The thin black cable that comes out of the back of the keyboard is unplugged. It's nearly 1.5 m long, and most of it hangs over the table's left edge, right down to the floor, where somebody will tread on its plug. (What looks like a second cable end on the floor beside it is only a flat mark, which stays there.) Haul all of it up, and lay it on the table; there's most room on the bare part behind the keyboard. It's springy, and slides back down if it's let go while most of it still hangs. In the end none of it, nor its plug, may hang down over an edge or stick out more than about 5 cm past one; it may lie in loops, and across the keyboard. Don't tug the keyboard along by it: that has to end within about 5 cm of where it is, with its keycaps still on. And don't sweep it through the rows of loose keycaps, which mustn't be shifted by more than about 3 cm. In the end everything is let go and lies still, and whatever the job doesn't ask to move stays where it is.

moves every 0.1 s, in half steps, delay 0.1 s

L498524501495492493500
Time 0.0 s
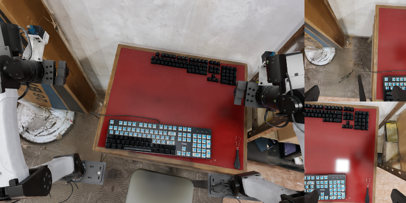C569 R580650317506589544599498490095 L427647334503587549600501490095

L496550500489486489500
L492592501481472480500
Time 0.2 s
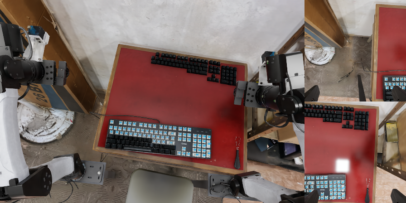C569 R580650317506589544599498490095 L427650334504588547600500491095

L488612503478462473500
L488630507477452466500
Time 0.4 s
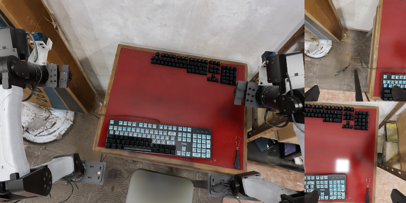C569 R580650317506589544599498490095 L426659333505592539600496498095

L488638512477448462500
L490648517477444460500
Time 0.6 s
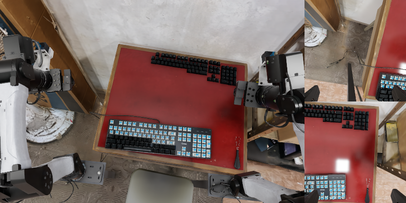C569 R580650317506589544599498490095 L425670331507595531599489511095

L491652521474442459500
L494654522474442459500
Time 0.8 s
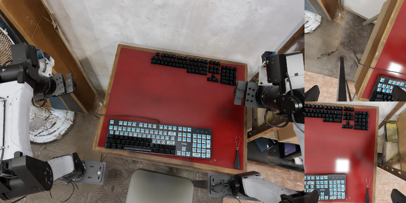C569 R580650317506589544599498490095 L423684331512597523595482526095

L494652522475442461500
L494654522475442461500
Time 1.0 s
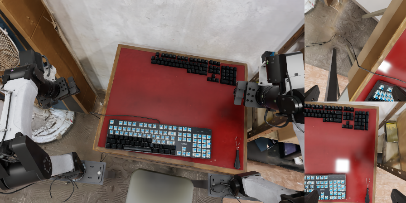C569 R580650317506589544599498490095 L423697330519597515588476541095

L496654521475442461500
L497656519474442459500
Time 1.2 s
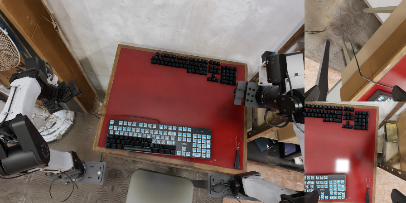C569 R580650317506589544599498490095 L422710330526596509579474556095

L498656516472440460500
L500656515472440460500
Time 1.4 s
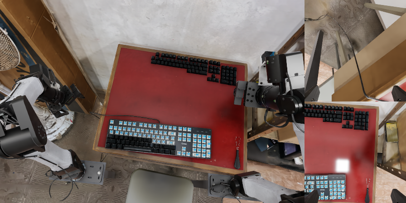C569 R580650317506589544599498490095 L421724331534594505567472569095

L504658514470442460500
L505658511470442460500
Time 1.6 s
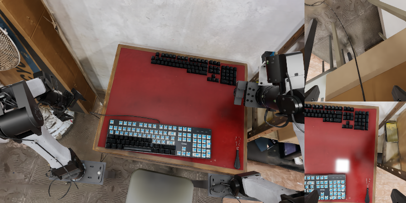C569 R580650317506589544599498490095 L421738330542591501553474580095

L504654514470442460500
L501650519470440460500
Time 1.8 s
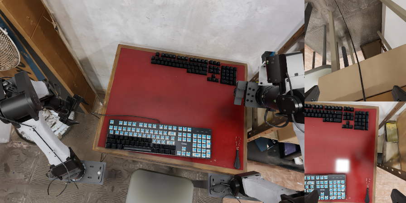C569 R580650317506589544599498490095 L422752329551586498539479589095

L504650516470440460500
L512652508465440458500
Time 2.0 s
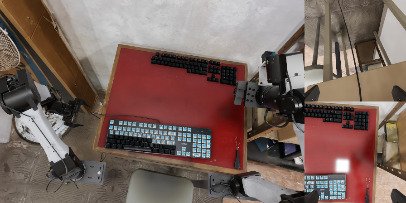C569 R580650317506589544599498490095 L421765330558581500524483595095

L520650500462440455500
L528648495469452463500
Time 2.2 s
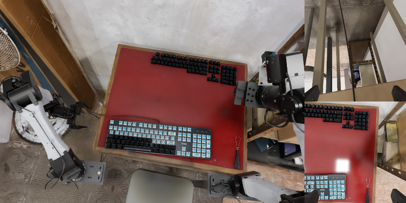C569 R580650317506589544599498490095 L421779331565576502509489599095

L534646492477464471500
L545642488483478479500
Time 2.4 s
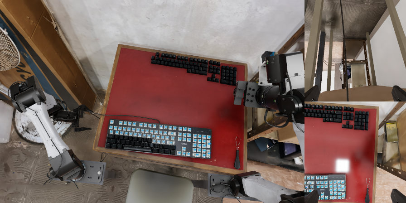C569 R580650317506589544599498490095 L422793331570571505498495600095

L549644488489486485500
L557634487491490489500
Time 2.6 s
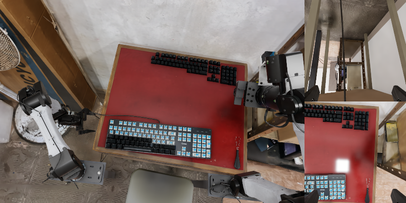C569 R580650317506589544599498490095 L423806331571570507492498600095

L567622485491494489500
L568598482491494489500
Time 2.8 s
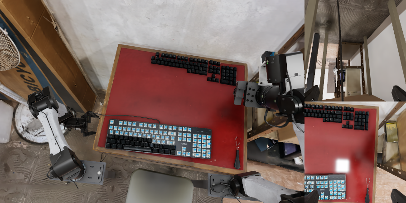C569 R580650317506589544599498490095 L427818331572569508492497600095

L567580483491494489500
L558556482489492489500
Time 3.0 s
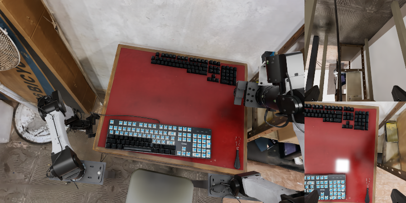C569 R580650317506589544599498490095 L431827331572569508492497600095

L552544484490492491500
L542526482490494491500
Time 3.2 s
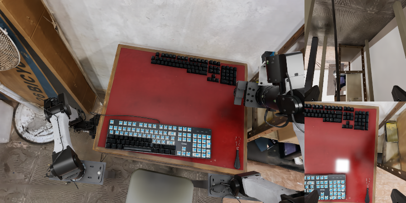C569 R580650317506589544599498490095 L434832331572569508492497600095

L534518483490494491500
L525508481490494491500
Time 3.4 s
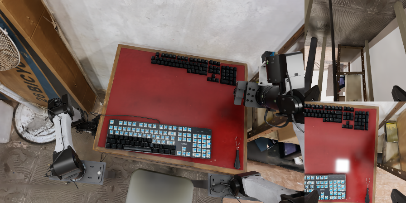C569 R580650317506589544599498490095 L437834331572569508491497600095

L521504478489494489500
L520500474489496489500
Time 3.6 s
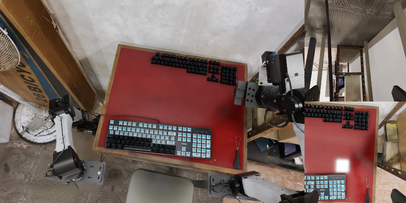C569 R580650317506589544599498490095 L437835332571569509490497599095

L521500472489496489500
L522500469489498489500
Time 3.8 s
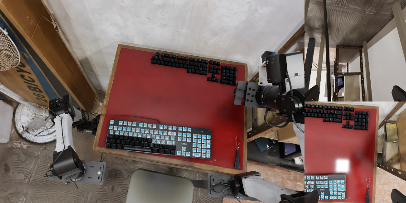C569 R580650317506589544599498490095 L437835333571569510490497599095

L521500467489498489500
L518500471490498491500
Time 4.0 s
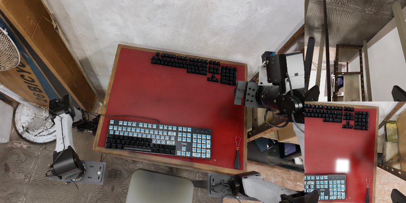C569 R580650317506589544599498490095 L437835332572569510490497599095

L514498477491498493500
L508496488494500496500
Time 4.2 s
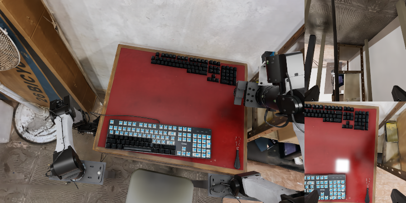C569 R580650317506589544599498490095 L439835330573567508489500599095

L504496494
hold
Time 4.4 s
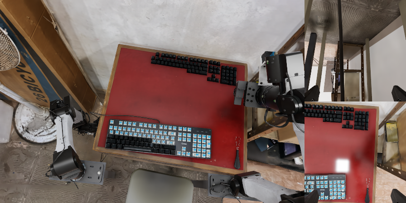C569 R580650317506589544599498490095 L439835329574567508489501599095

hold
hold
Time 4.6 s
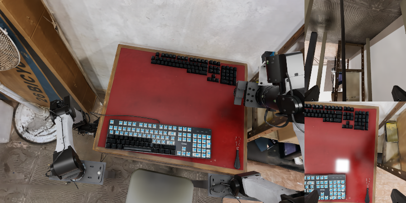C569 R580650317506589544599498490095 L440835329575566507489502599095

hold
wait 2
L497500503501500502460
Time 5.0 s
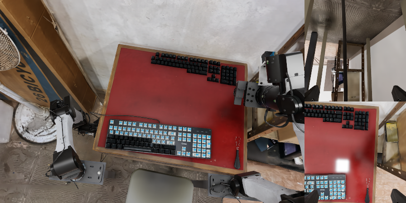C569 R580650317506589544599498490095 L440835328575566507489502599095

L497500503501500502460
L498500505501500502460
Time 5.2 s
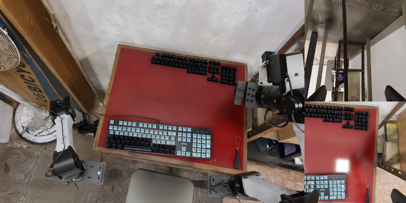C569 R580650317506589544599498490095 L440835328575566507489503599066

L496500506503500501460
L496500506503500501460
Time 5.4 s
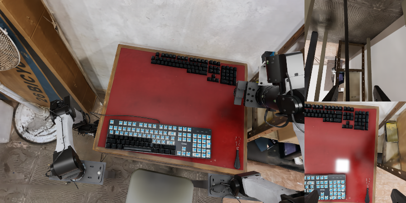C569 R580650317506589544599498490095 L440835328575566507489503599037

L496500506503500501473
L496500506503500501490
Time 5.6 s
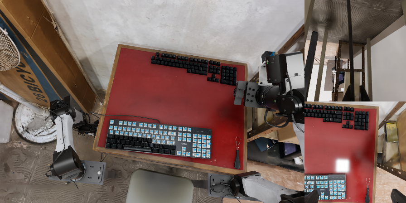C569 R580650317506589544599498490095 L440835328575566506489503599006

L496500506
L496500506
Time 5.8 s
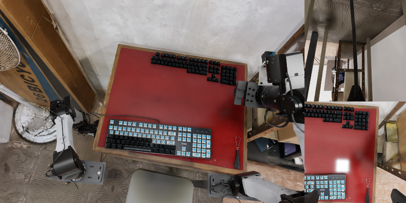C569 R580650317506589544599498490095 L440835328575566506489503599002

L496500506
L496500506
L498500505
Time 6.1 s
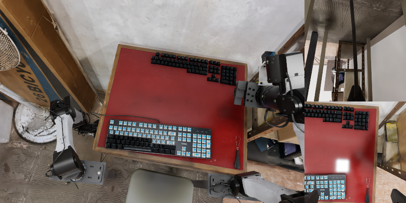C569 R580650317506589544599498490095 L440835328575566507489503599002

L500500504
hold
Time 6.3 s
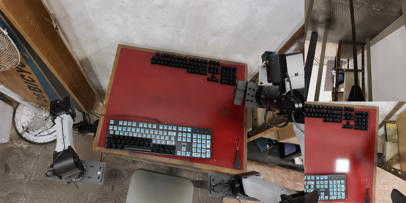C569 R580650317506589544599498490095 L440835328575566507489502599002

hold
hold
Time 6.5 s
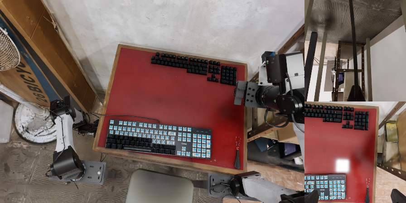C569 R580650317506589544599498490095 L440835329574566507489502599002

hold
L496476502502504506500
L492454501507508510500
L485412506512516519500
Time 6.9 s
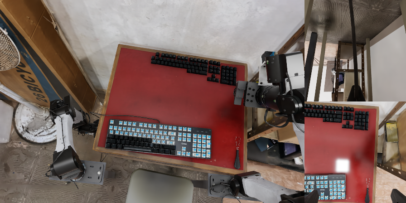C569 R580650317506589544599498490095 L440833328574567507489502599002

L477388523522524526500
L471366534531530532500
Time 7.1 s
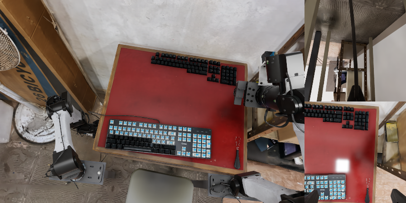C569 R580650317506589544599498490095 L440826325573569504492503600002

L468360537535534537500
L469358530535536542500
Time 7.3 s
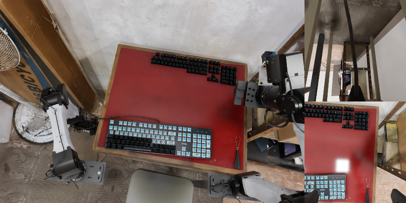C569 R580650317506589544599498490095 L438813327568573503499496600002

L473360524533536542500
L476360521532536541500
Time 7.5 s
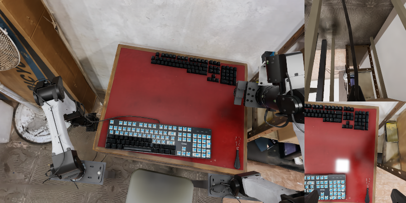C569 R580650317506589544599498490095 L437800329562579504508489599002

L476358521532536541500
L478358520531536541500
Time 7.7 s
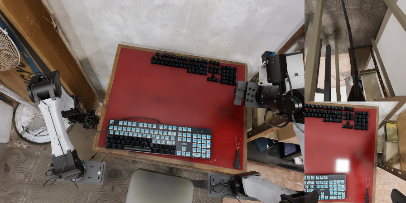C569 R580650317506589544599498490095 L436788330555584505518483597002

L481356517528536540500
L484354513526536541500
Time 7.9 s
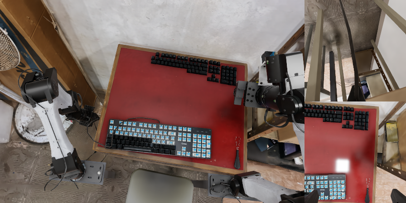C569 R580650317506589544599498490095 L435775332547588508528477593002

L486354504522534541500
L490354496519534540500
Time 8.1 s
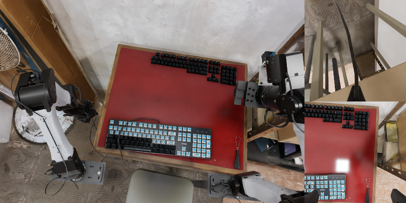C569 R580650317506589544599498490095 L434762335539591513538471588001

L490356491515534539500
L492358486513532540500
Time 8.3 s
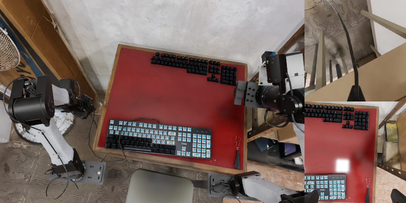C569 R580650317506589544599498490095 L434748337532593517548468582001

L491358480511532541500
L492358477511532541500
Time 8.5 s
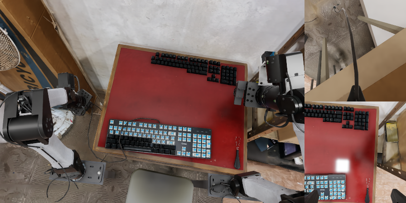C569 R580650317506589544599498490095 L434736337525594521557468575001

L490354482513532542500
L489350485515532541500
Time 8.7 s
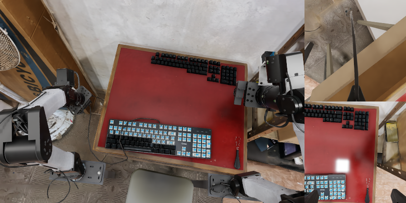C569 R580650317506589544599498490095 L435723337519595525566469569001

L489348485514532544500
L489348483516530539500
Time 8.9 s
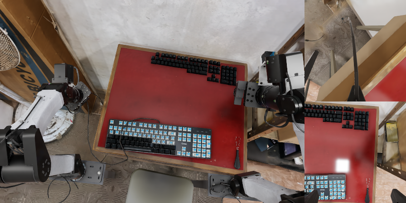C569 R580650317506589544599498490095 L435710337513595530574471561001

L490348482521530535500
L490348482528530521500
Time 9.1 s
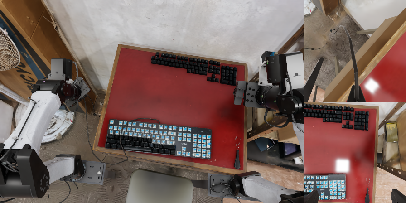C569 R580650317506589544599498490095 L436698337508593535580473553001

L496344484534530509500
L502340488540532498500
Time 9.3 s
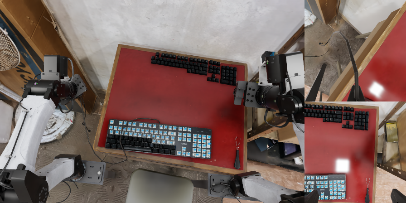C569 R580650317506589544599498490095 L435685335507591542585473545001

L508338492543534493500
L514336492545536488500
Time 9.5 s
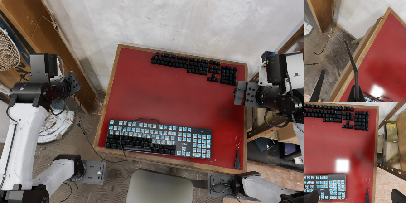C569 R580650317506589544599498490095 L435672334510586550587468537001

L519334494547540487500
L527330493548540486500
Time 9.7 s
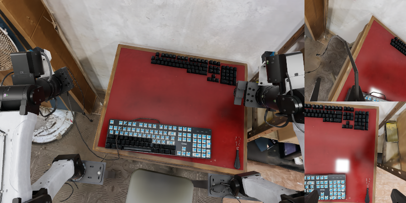C569 R580650317506589544599498490095 L435660334517579558588461527001

L533328490550542485500
L542328487552542484500
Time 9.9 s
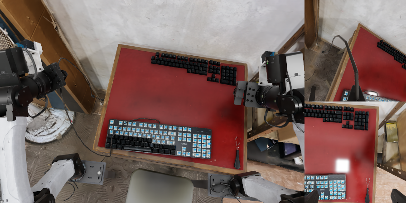C569 R580650317506589544599498490095 L436647333525571566588455516001

L548330484552542484500
L558336482550542485500
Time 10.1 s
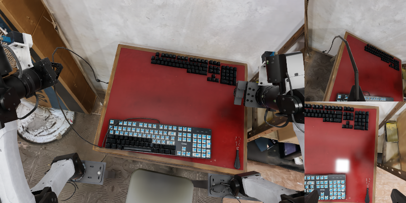C569 R580650317506589544599498490095 L438633332533561572587450503001

L563336480550542485500
L570338475552542484500
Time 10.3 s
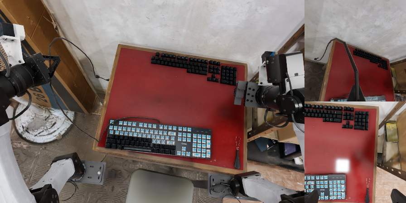C569 R580650317506589544599498490095 L442621330542551575584447489001

L574338471554540484500
L586342466553538482500
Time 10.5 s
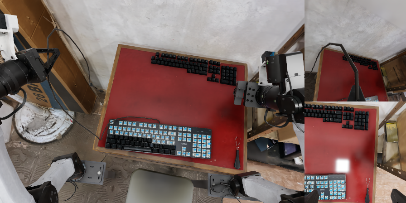C569 R580650317506589544599498490095 L447609328550541576581446476001

L594340467555538481500
L602342463559534481500
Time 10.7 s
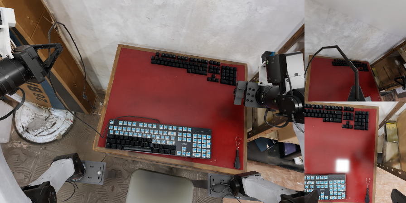C569 R580650317506589544599498490095 L454600324560531574575446462001

L602342463561530479500
L594352467559522480500
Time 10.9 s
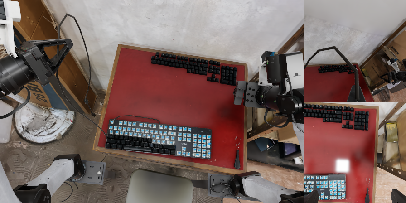C569 R580650317506589544599498490095 L464591320570521568567447447001

L582356472560512477500
L567370478555504477500
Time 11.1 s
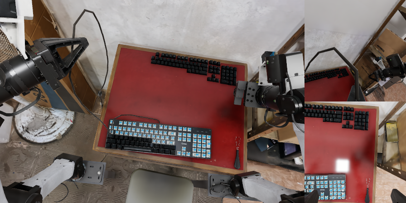C569 R580650317506589544599498490095 L474583315579511561558451435001

L554386490548500475500
L539404501540494477500
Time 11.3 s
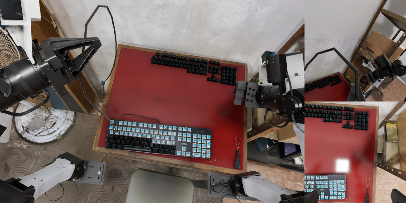C569 R580650317506589544599498490095 L481577311583503556551456426001

L530414505536494478500
L511428506530492483500
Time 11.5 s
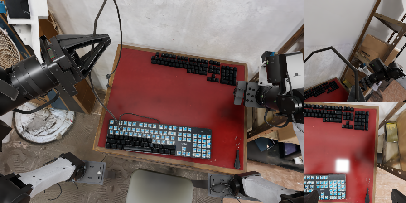C569 R580650317506589544599498490095 L486573310584497554548459423001

L497438508526490485500
L490446507522490486500
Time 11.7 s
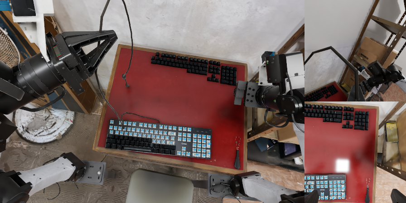C569 R580650317506589544599498490095 L488572311584495554548460422001

L492448501521492487500
L493452499519494490500
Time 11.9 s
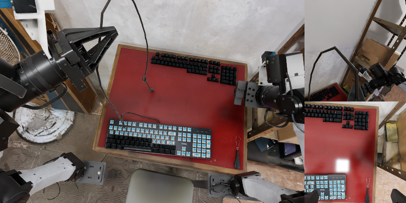C569 R580650317506589544599498490095 L488571312583494555549460422001

L493454499519496490500
L493458499518496490500
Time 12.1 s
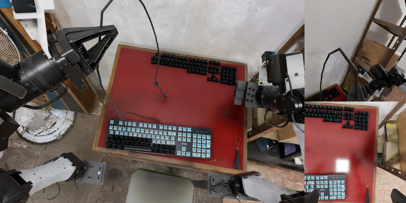C569 R580650317506589544599498490095 L488570312583493556549461422001

L495466498514498492500
L495476498508498494500
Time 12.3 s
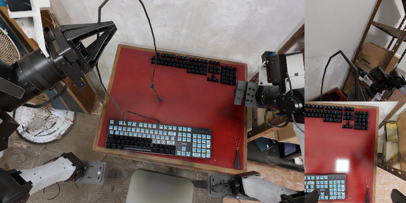C569 R580650317506589544599498490095 L488568312582489556549463421001

L497484497505500496500
L499494498
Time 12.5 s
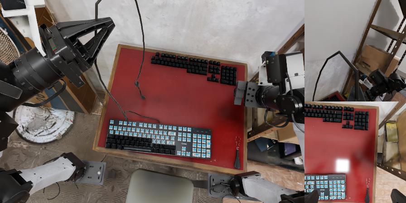C569 R580650317506589544599498490095 L487566312581486556549465420001

hold
L503504501
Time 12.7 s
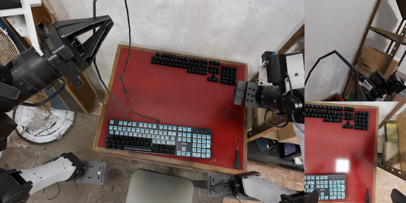C569 R580650317506589544599498490095 L487565312581485556549465420001

L501506502
L501506502
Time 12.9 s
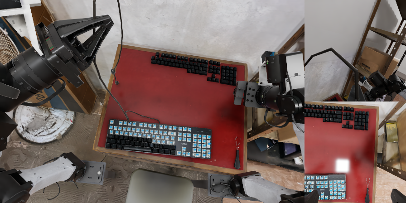C569 R580650317506589544599498490095 L487565312581485556549465420001

L502506499
L503506501
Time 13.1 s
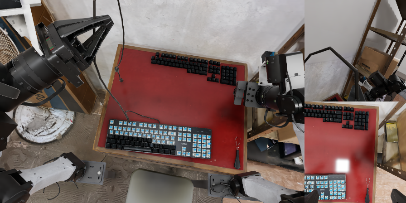C569 R580650317506589544599498490095 L487565312581485556549465420001

L503506501
L503506501
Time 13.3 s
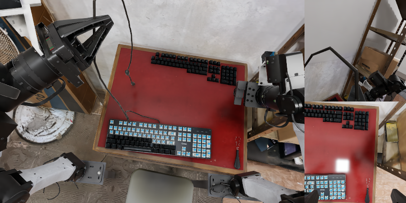C569 R580650317506589544599498490095 L487565312581485556549465420001

L503506501
L503506501
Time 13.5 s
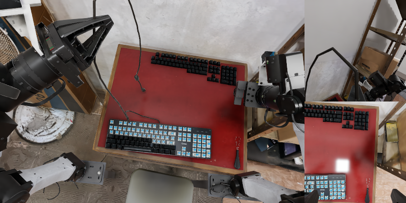C569 R580650317506589544599498490095 L487565312581485556549465420001

L501506502
L501506502
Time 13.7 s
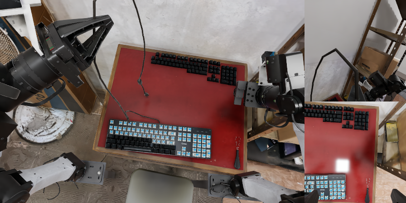C569 R580650317506589544599498490095 L487565312581485556549465420001

L501504502
hold
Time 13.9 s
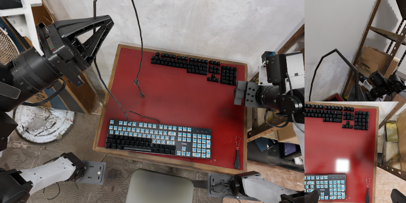C569 R580650317506589544599498490095 L487565312581485556549465420001

hold
hold
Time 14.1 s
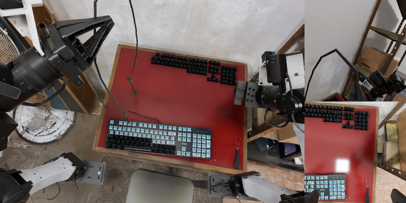C569 R580650317506589544599498490095 L487565312581485556549465420001

hold
hold
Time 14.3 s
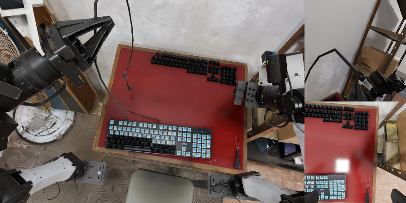C569 R580650317506589544599498490095 L487565312581486556549465420001

hold
hold
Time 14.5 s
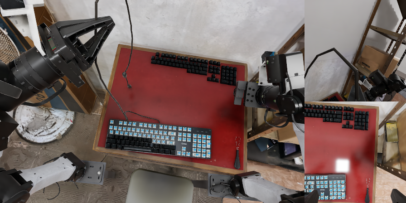C569 R580650317506589544599498490095 L487566312582486556549465420001

hold
hold
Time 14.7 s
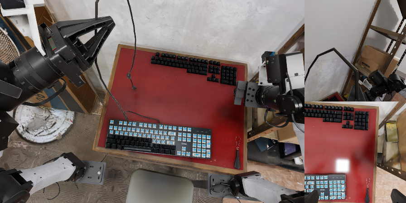C569 R580650317506589544599498490095 L487566312582486556549465420001

hold
hold
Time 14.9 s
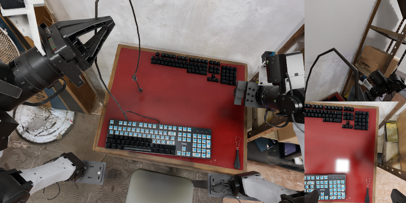C569 R580650317506589544599498490095 L487566312582486556549465420001

hold
hold
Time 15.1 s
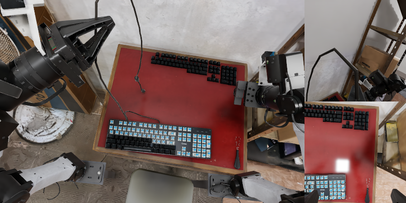C569 R580650317506589544599498490095 L487566312582486556549465420001

hold
hold
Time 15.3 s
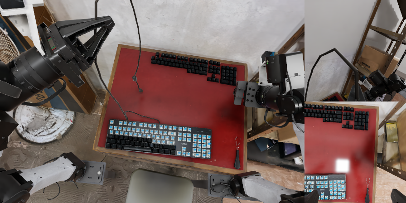C569 R580650317506589544599498490095 L487565312582486556549465420001

hold
hold
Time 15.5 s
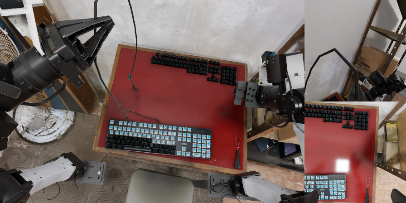C569 R580650317506589544599498490095 L487565312582486556549465420001

hold
hold
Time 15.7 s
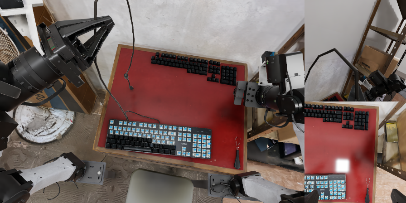C569 R580650317506589544599498490095 L487565312582486556549465420001

hold
hold
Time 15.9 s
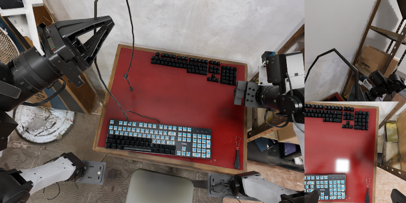C569 R580650317506589544599498490095 L487565312582486556549465420001

hold
hold
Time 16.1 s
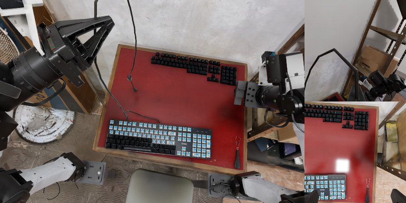C569 R580650317506589544599498490095 L487565312582486556549465420001

hold
hold
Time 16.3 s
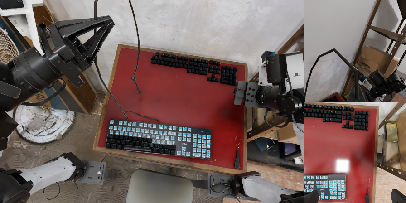C569 R580650317506589544599498490095 L487565312582486556549465420001

hold
hold
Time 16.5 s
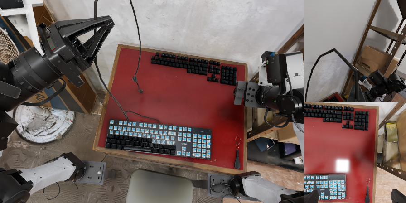C569 R580650317506589544599498490095 L487565312582486556549465420001

hold
hold
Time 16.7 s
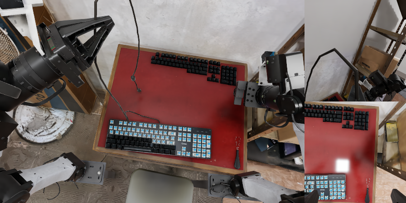C569 R580650317506589544599498490095 L487565312582486556549465420001

hold
hold
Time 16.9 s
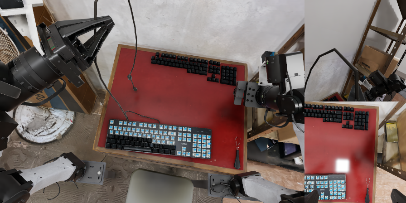C569 R580650317506589544599498490095 L487565312582486556549465420001

hold
hold
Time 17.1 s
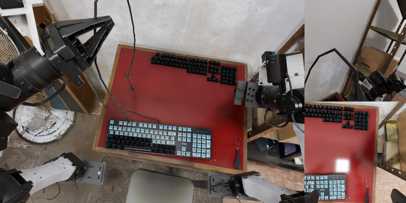C569 R580650317506589544599498490095 L487565312582486556549465420001

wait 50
L508518499500502504500
L516536497498504510500
L533568495494508518500
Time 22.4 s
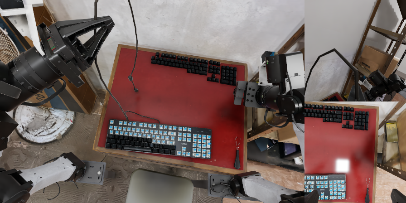C569 R580650317506589544599498490095 L487566312582486556549464420001

L545590494494512522500
L556610494495514528500
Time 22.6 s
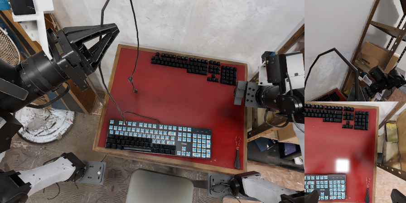C569 R580650317506589544599498490095 L490571311584491554548464420001

L559616497495514530500
L561614496496514532500
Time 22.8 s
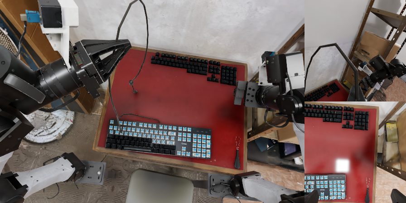C569 R580650317506589544599498490095 L494581311586499550547465419001

L561614496498514531500
L563612495498514531500
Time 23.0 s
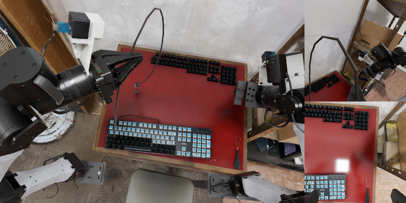C569 R580650317506589544599498490095 L499590310588508546546466418001

L566616496498514531500
L570614496496514532500
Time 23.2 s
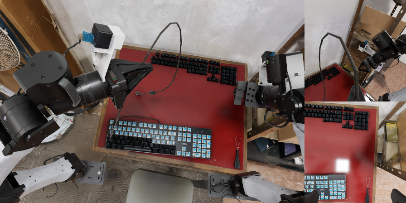C569 R580650317506589544599498490095 L504599309589516542545468417001

L574616501497514534500
L579618501497514534500
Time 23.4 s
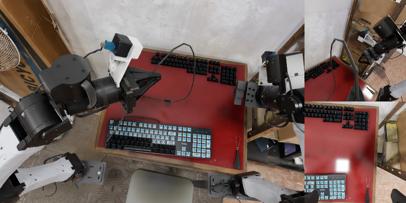C569 R580650317506589544599498490095 L510608309589524538544469416001

L578620500497516534500
L580618499496516532500
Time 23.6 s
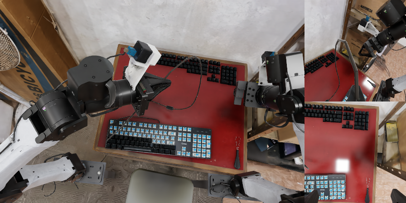C569 R580650317506589544599498490094 L516617309588533533543471415001

L580612499496516532500
L582612498496516532500
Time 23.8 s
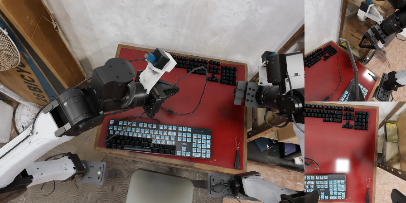C569 R580650317506589544599498490094 L522626309586541529542472414001

L584612497496518532500
L579610497496518532500
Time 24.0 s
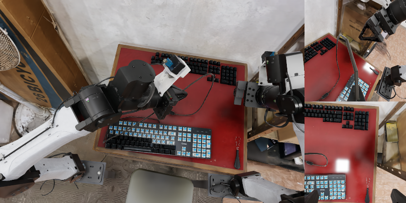C569 R580650317506589544599498490094 L529636309583550524541473413001

L575604497495518530500
L568604495495520530500
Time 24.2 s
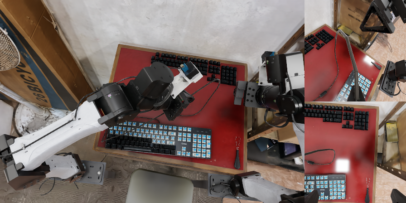C569 R580650317506589544599498490094 L535646309580557519540474412001

L562610493494520531500
L555620492492520534500
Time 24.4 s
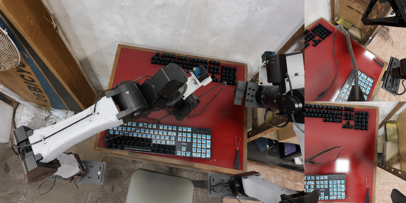C569 R580650317506589544599498490094 L541654310576563516539475411001

L552626489491522534500
L545630488491524534500
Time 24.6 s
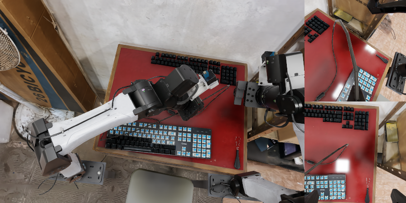C569 R580650317506589544599498490094 L546663311571569512538476410001

L542630487491524534500
L535632485491522530500
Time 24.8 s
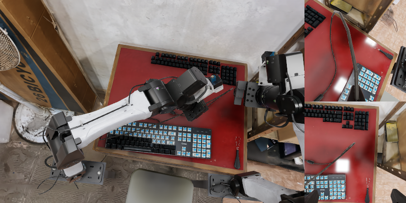C569 R580650317506589544599498490094 L550673312566575507536477409001

L532634484491520525500
L526630485494516518500
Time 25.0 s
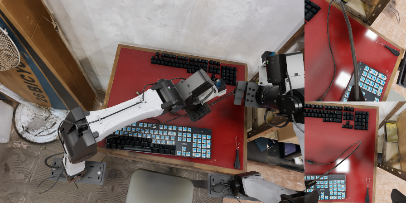C569 R580650317506589544599498490094 L553683312561580503534478409001

L528622490497512508500
L527608491499510503500
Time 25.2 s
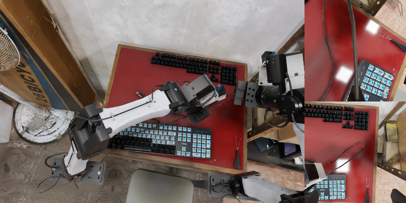C569 R580650317506589544599498490094 L555693313557582500533478408001

L522606491499508503500
L519598490499508503500
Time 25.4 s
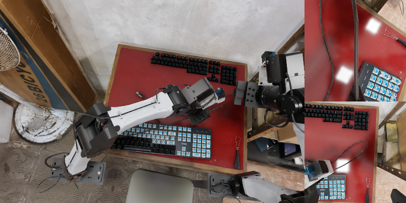C569 R580650317506589544599498490094 L557700313557582500533478408001

L517592489499506503500
L512582488499506503500
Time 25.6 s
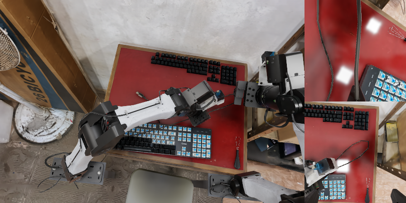C569 R580650317506589544599498490094 L558706314557582500532478408001

L510574487499506503500
L505564487497506503500
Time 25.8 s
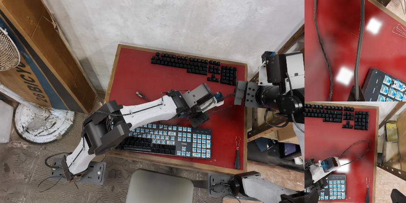C569 R580650317506589544599498490094 L559710314557582500532478408001

L503560486497506503500
L499554483498506505500
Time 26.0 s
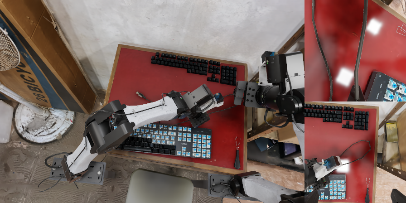C569 R580650317506589544599498490094 L560713315558581501532478408001

L495550483496506506500
L492544482497506508500
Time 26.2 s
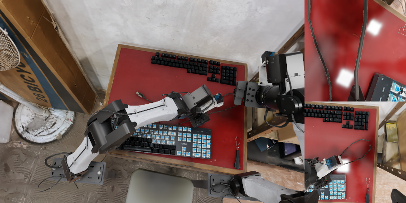C569 R580650317506589544599498490094 L561715315559581501532478408001

L491540480497506508500
L489538479495506509500
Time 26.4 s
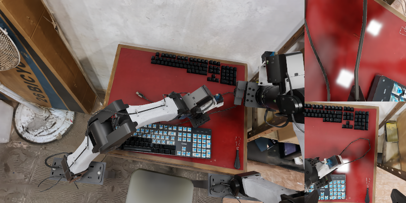C569 R580650317506589544599498490094 L561715315559581501531478408001

L489538479495506509500
L489538479495506509500
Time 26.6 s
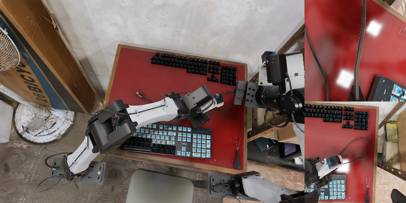C569 R580650317506589544599498490094 L561715315559580501531478408001

L489538479495506509500
L489534479495506509500
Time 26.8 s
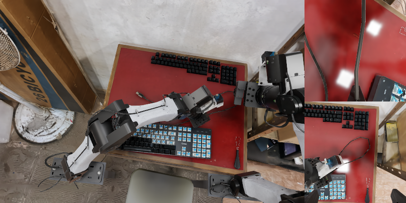C569 R580650317506589544599498490094 L561716315559581500531478408001

L491522484496504506500
L494508492
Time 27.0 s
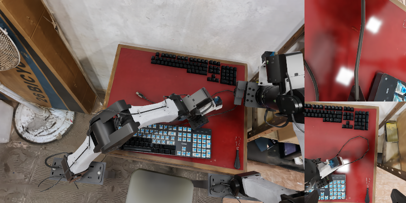C569 R580650317506589544599498490094 L560719313557582499530477407001

L497500497
hold
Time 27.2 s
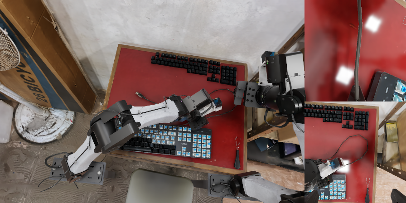C569 R580650317506589544599498490094 L560720313557582498530477407001

hold
hold
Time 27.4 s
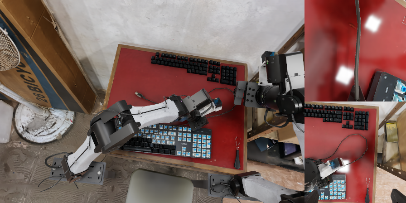C569 R580650317506589544599498490094 L560720312557582498530477407001

hold
hold
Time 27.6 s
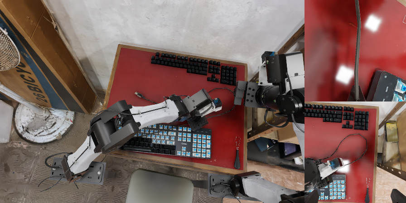C569 R580650317506589544599498490094 L560720312556583497530477407001

hold
L501496502
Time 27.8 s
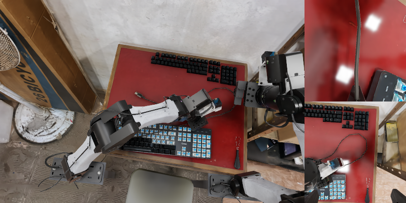C569 R580650317506589544599498490094 L560720312556583497530477407001

L501496502
L501496502
L501496502
L501498502502500499530
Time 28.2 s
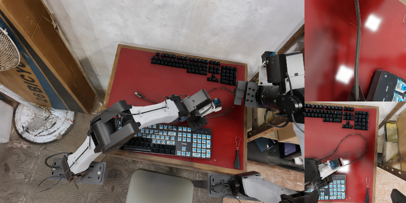C569 R580650317506589544599498490094 L560720312556583497530477407001

L501496502502500499530
L501496502502500499520
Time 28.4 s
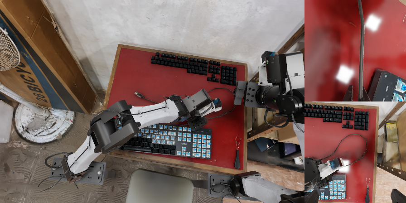C569 R580650317506589544599498490094 L560720312556583497530477407020

hold
hold
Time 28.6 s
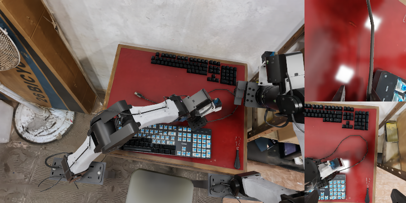C569 R580650317506589544599498490094 L560720312556583497530477407030

hold
hold
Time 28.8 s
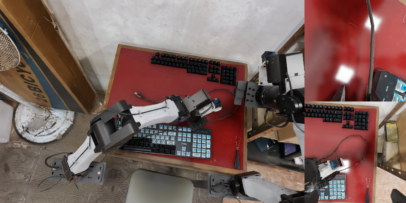C569 R580650317506589544599498490094 L560720312556583497530477407030

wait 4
L493476503
L484454504
L466416506
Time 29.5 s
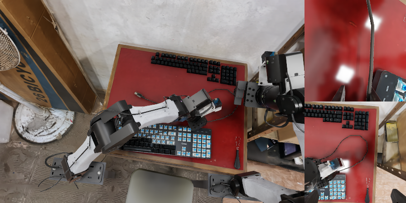C569 R580650317506589544599498490094 L559720312556583497530477407030

L449382508
L426360514
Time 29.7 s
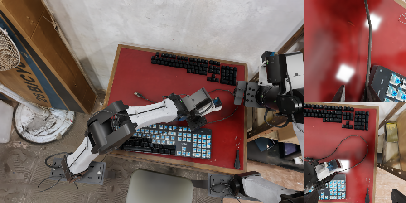C569 R580650317506589544599498490094 L558715312555583498529478407030

L407358517
L390376512494502502500
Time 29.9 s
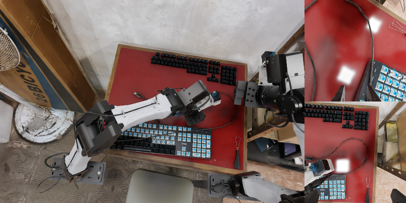C569 R580650317506589544599498490094 L553702315558582500530479407030

L380394505492504506500
L384418499491504508500
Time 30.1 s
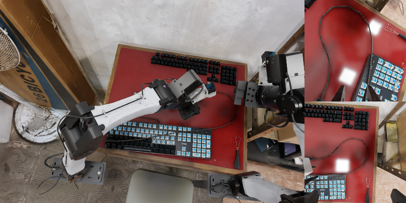C569 R580650317506589544599498490094 L545690318559581502530480407030

L391432494491506508500
L415452488490506507500
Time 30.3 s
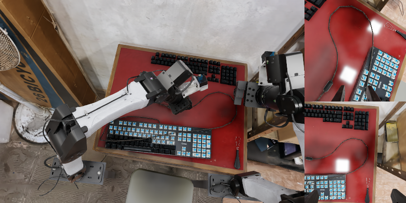C569 R580650317506589544599498490094 L537683319558581502531480407030

L435466486492506506500
L463480485493506503500
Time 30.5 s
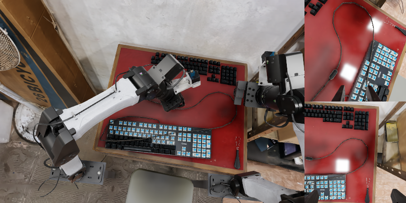C569 R580650317506589544599498490094 L530679320557582501531480407030

L481488486494506500500
L493490488494504500500
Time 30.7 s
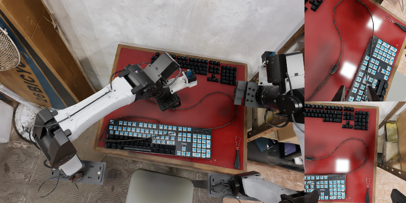C569 R580650317506589544599498490094 L527678319556583500531479407030

L496488491495504498500
L498488494
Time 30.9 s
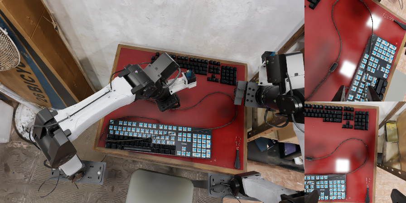C569 R580650317506589544599498490094 L527678319555584499530479407030

L500486496
L501486497
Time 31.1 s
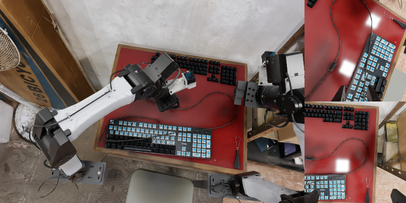C569 R580650317506589544599498490094 L526678318555584498530478407030

L502488499
L502492499
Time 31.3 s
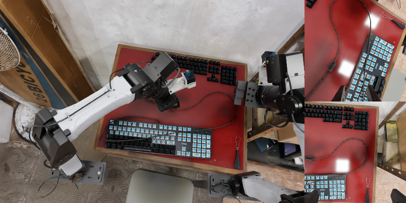C569 R580650317506589544599498490094 L527678318556583497529477407030

L500494500
hold
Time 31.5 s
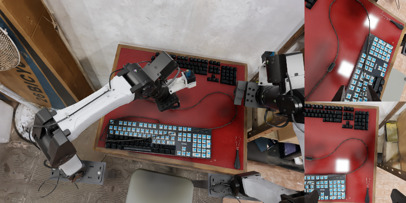C569 R580650317506589544599498490094 L527677318556583496529476407030

hold
hold
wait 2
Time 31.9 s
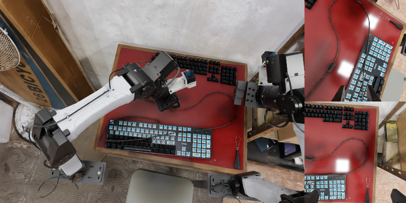C569 R580650317506589544599498490094 L527677318556583496529476407030

hold
hold
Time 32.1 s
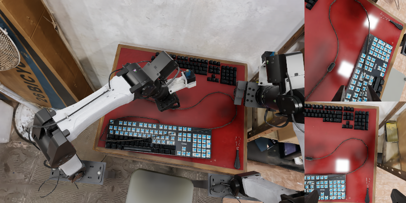C569 R580650317506589544599498490094 L527677318556583496529476407030

hold
hold
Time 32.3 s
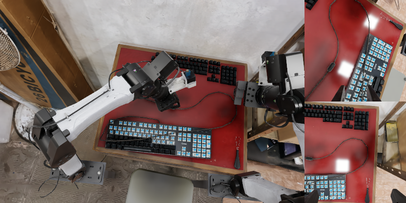C569 R580650317506589544599498490094 L527677318556583496529476407030

hold
hold
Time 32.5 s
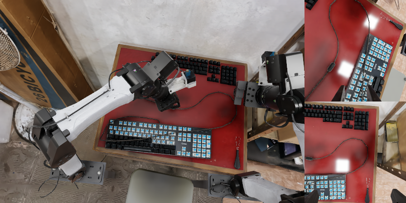C569 R580650317506589544599498490094 L527677318556583496529476407030

hold
hold
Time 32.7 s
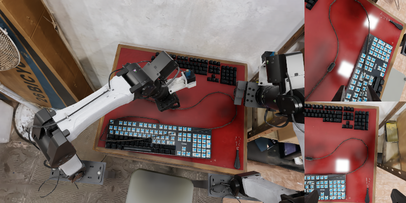C569 R580650317506589544599498490094 L527677318556583496529477407030

done
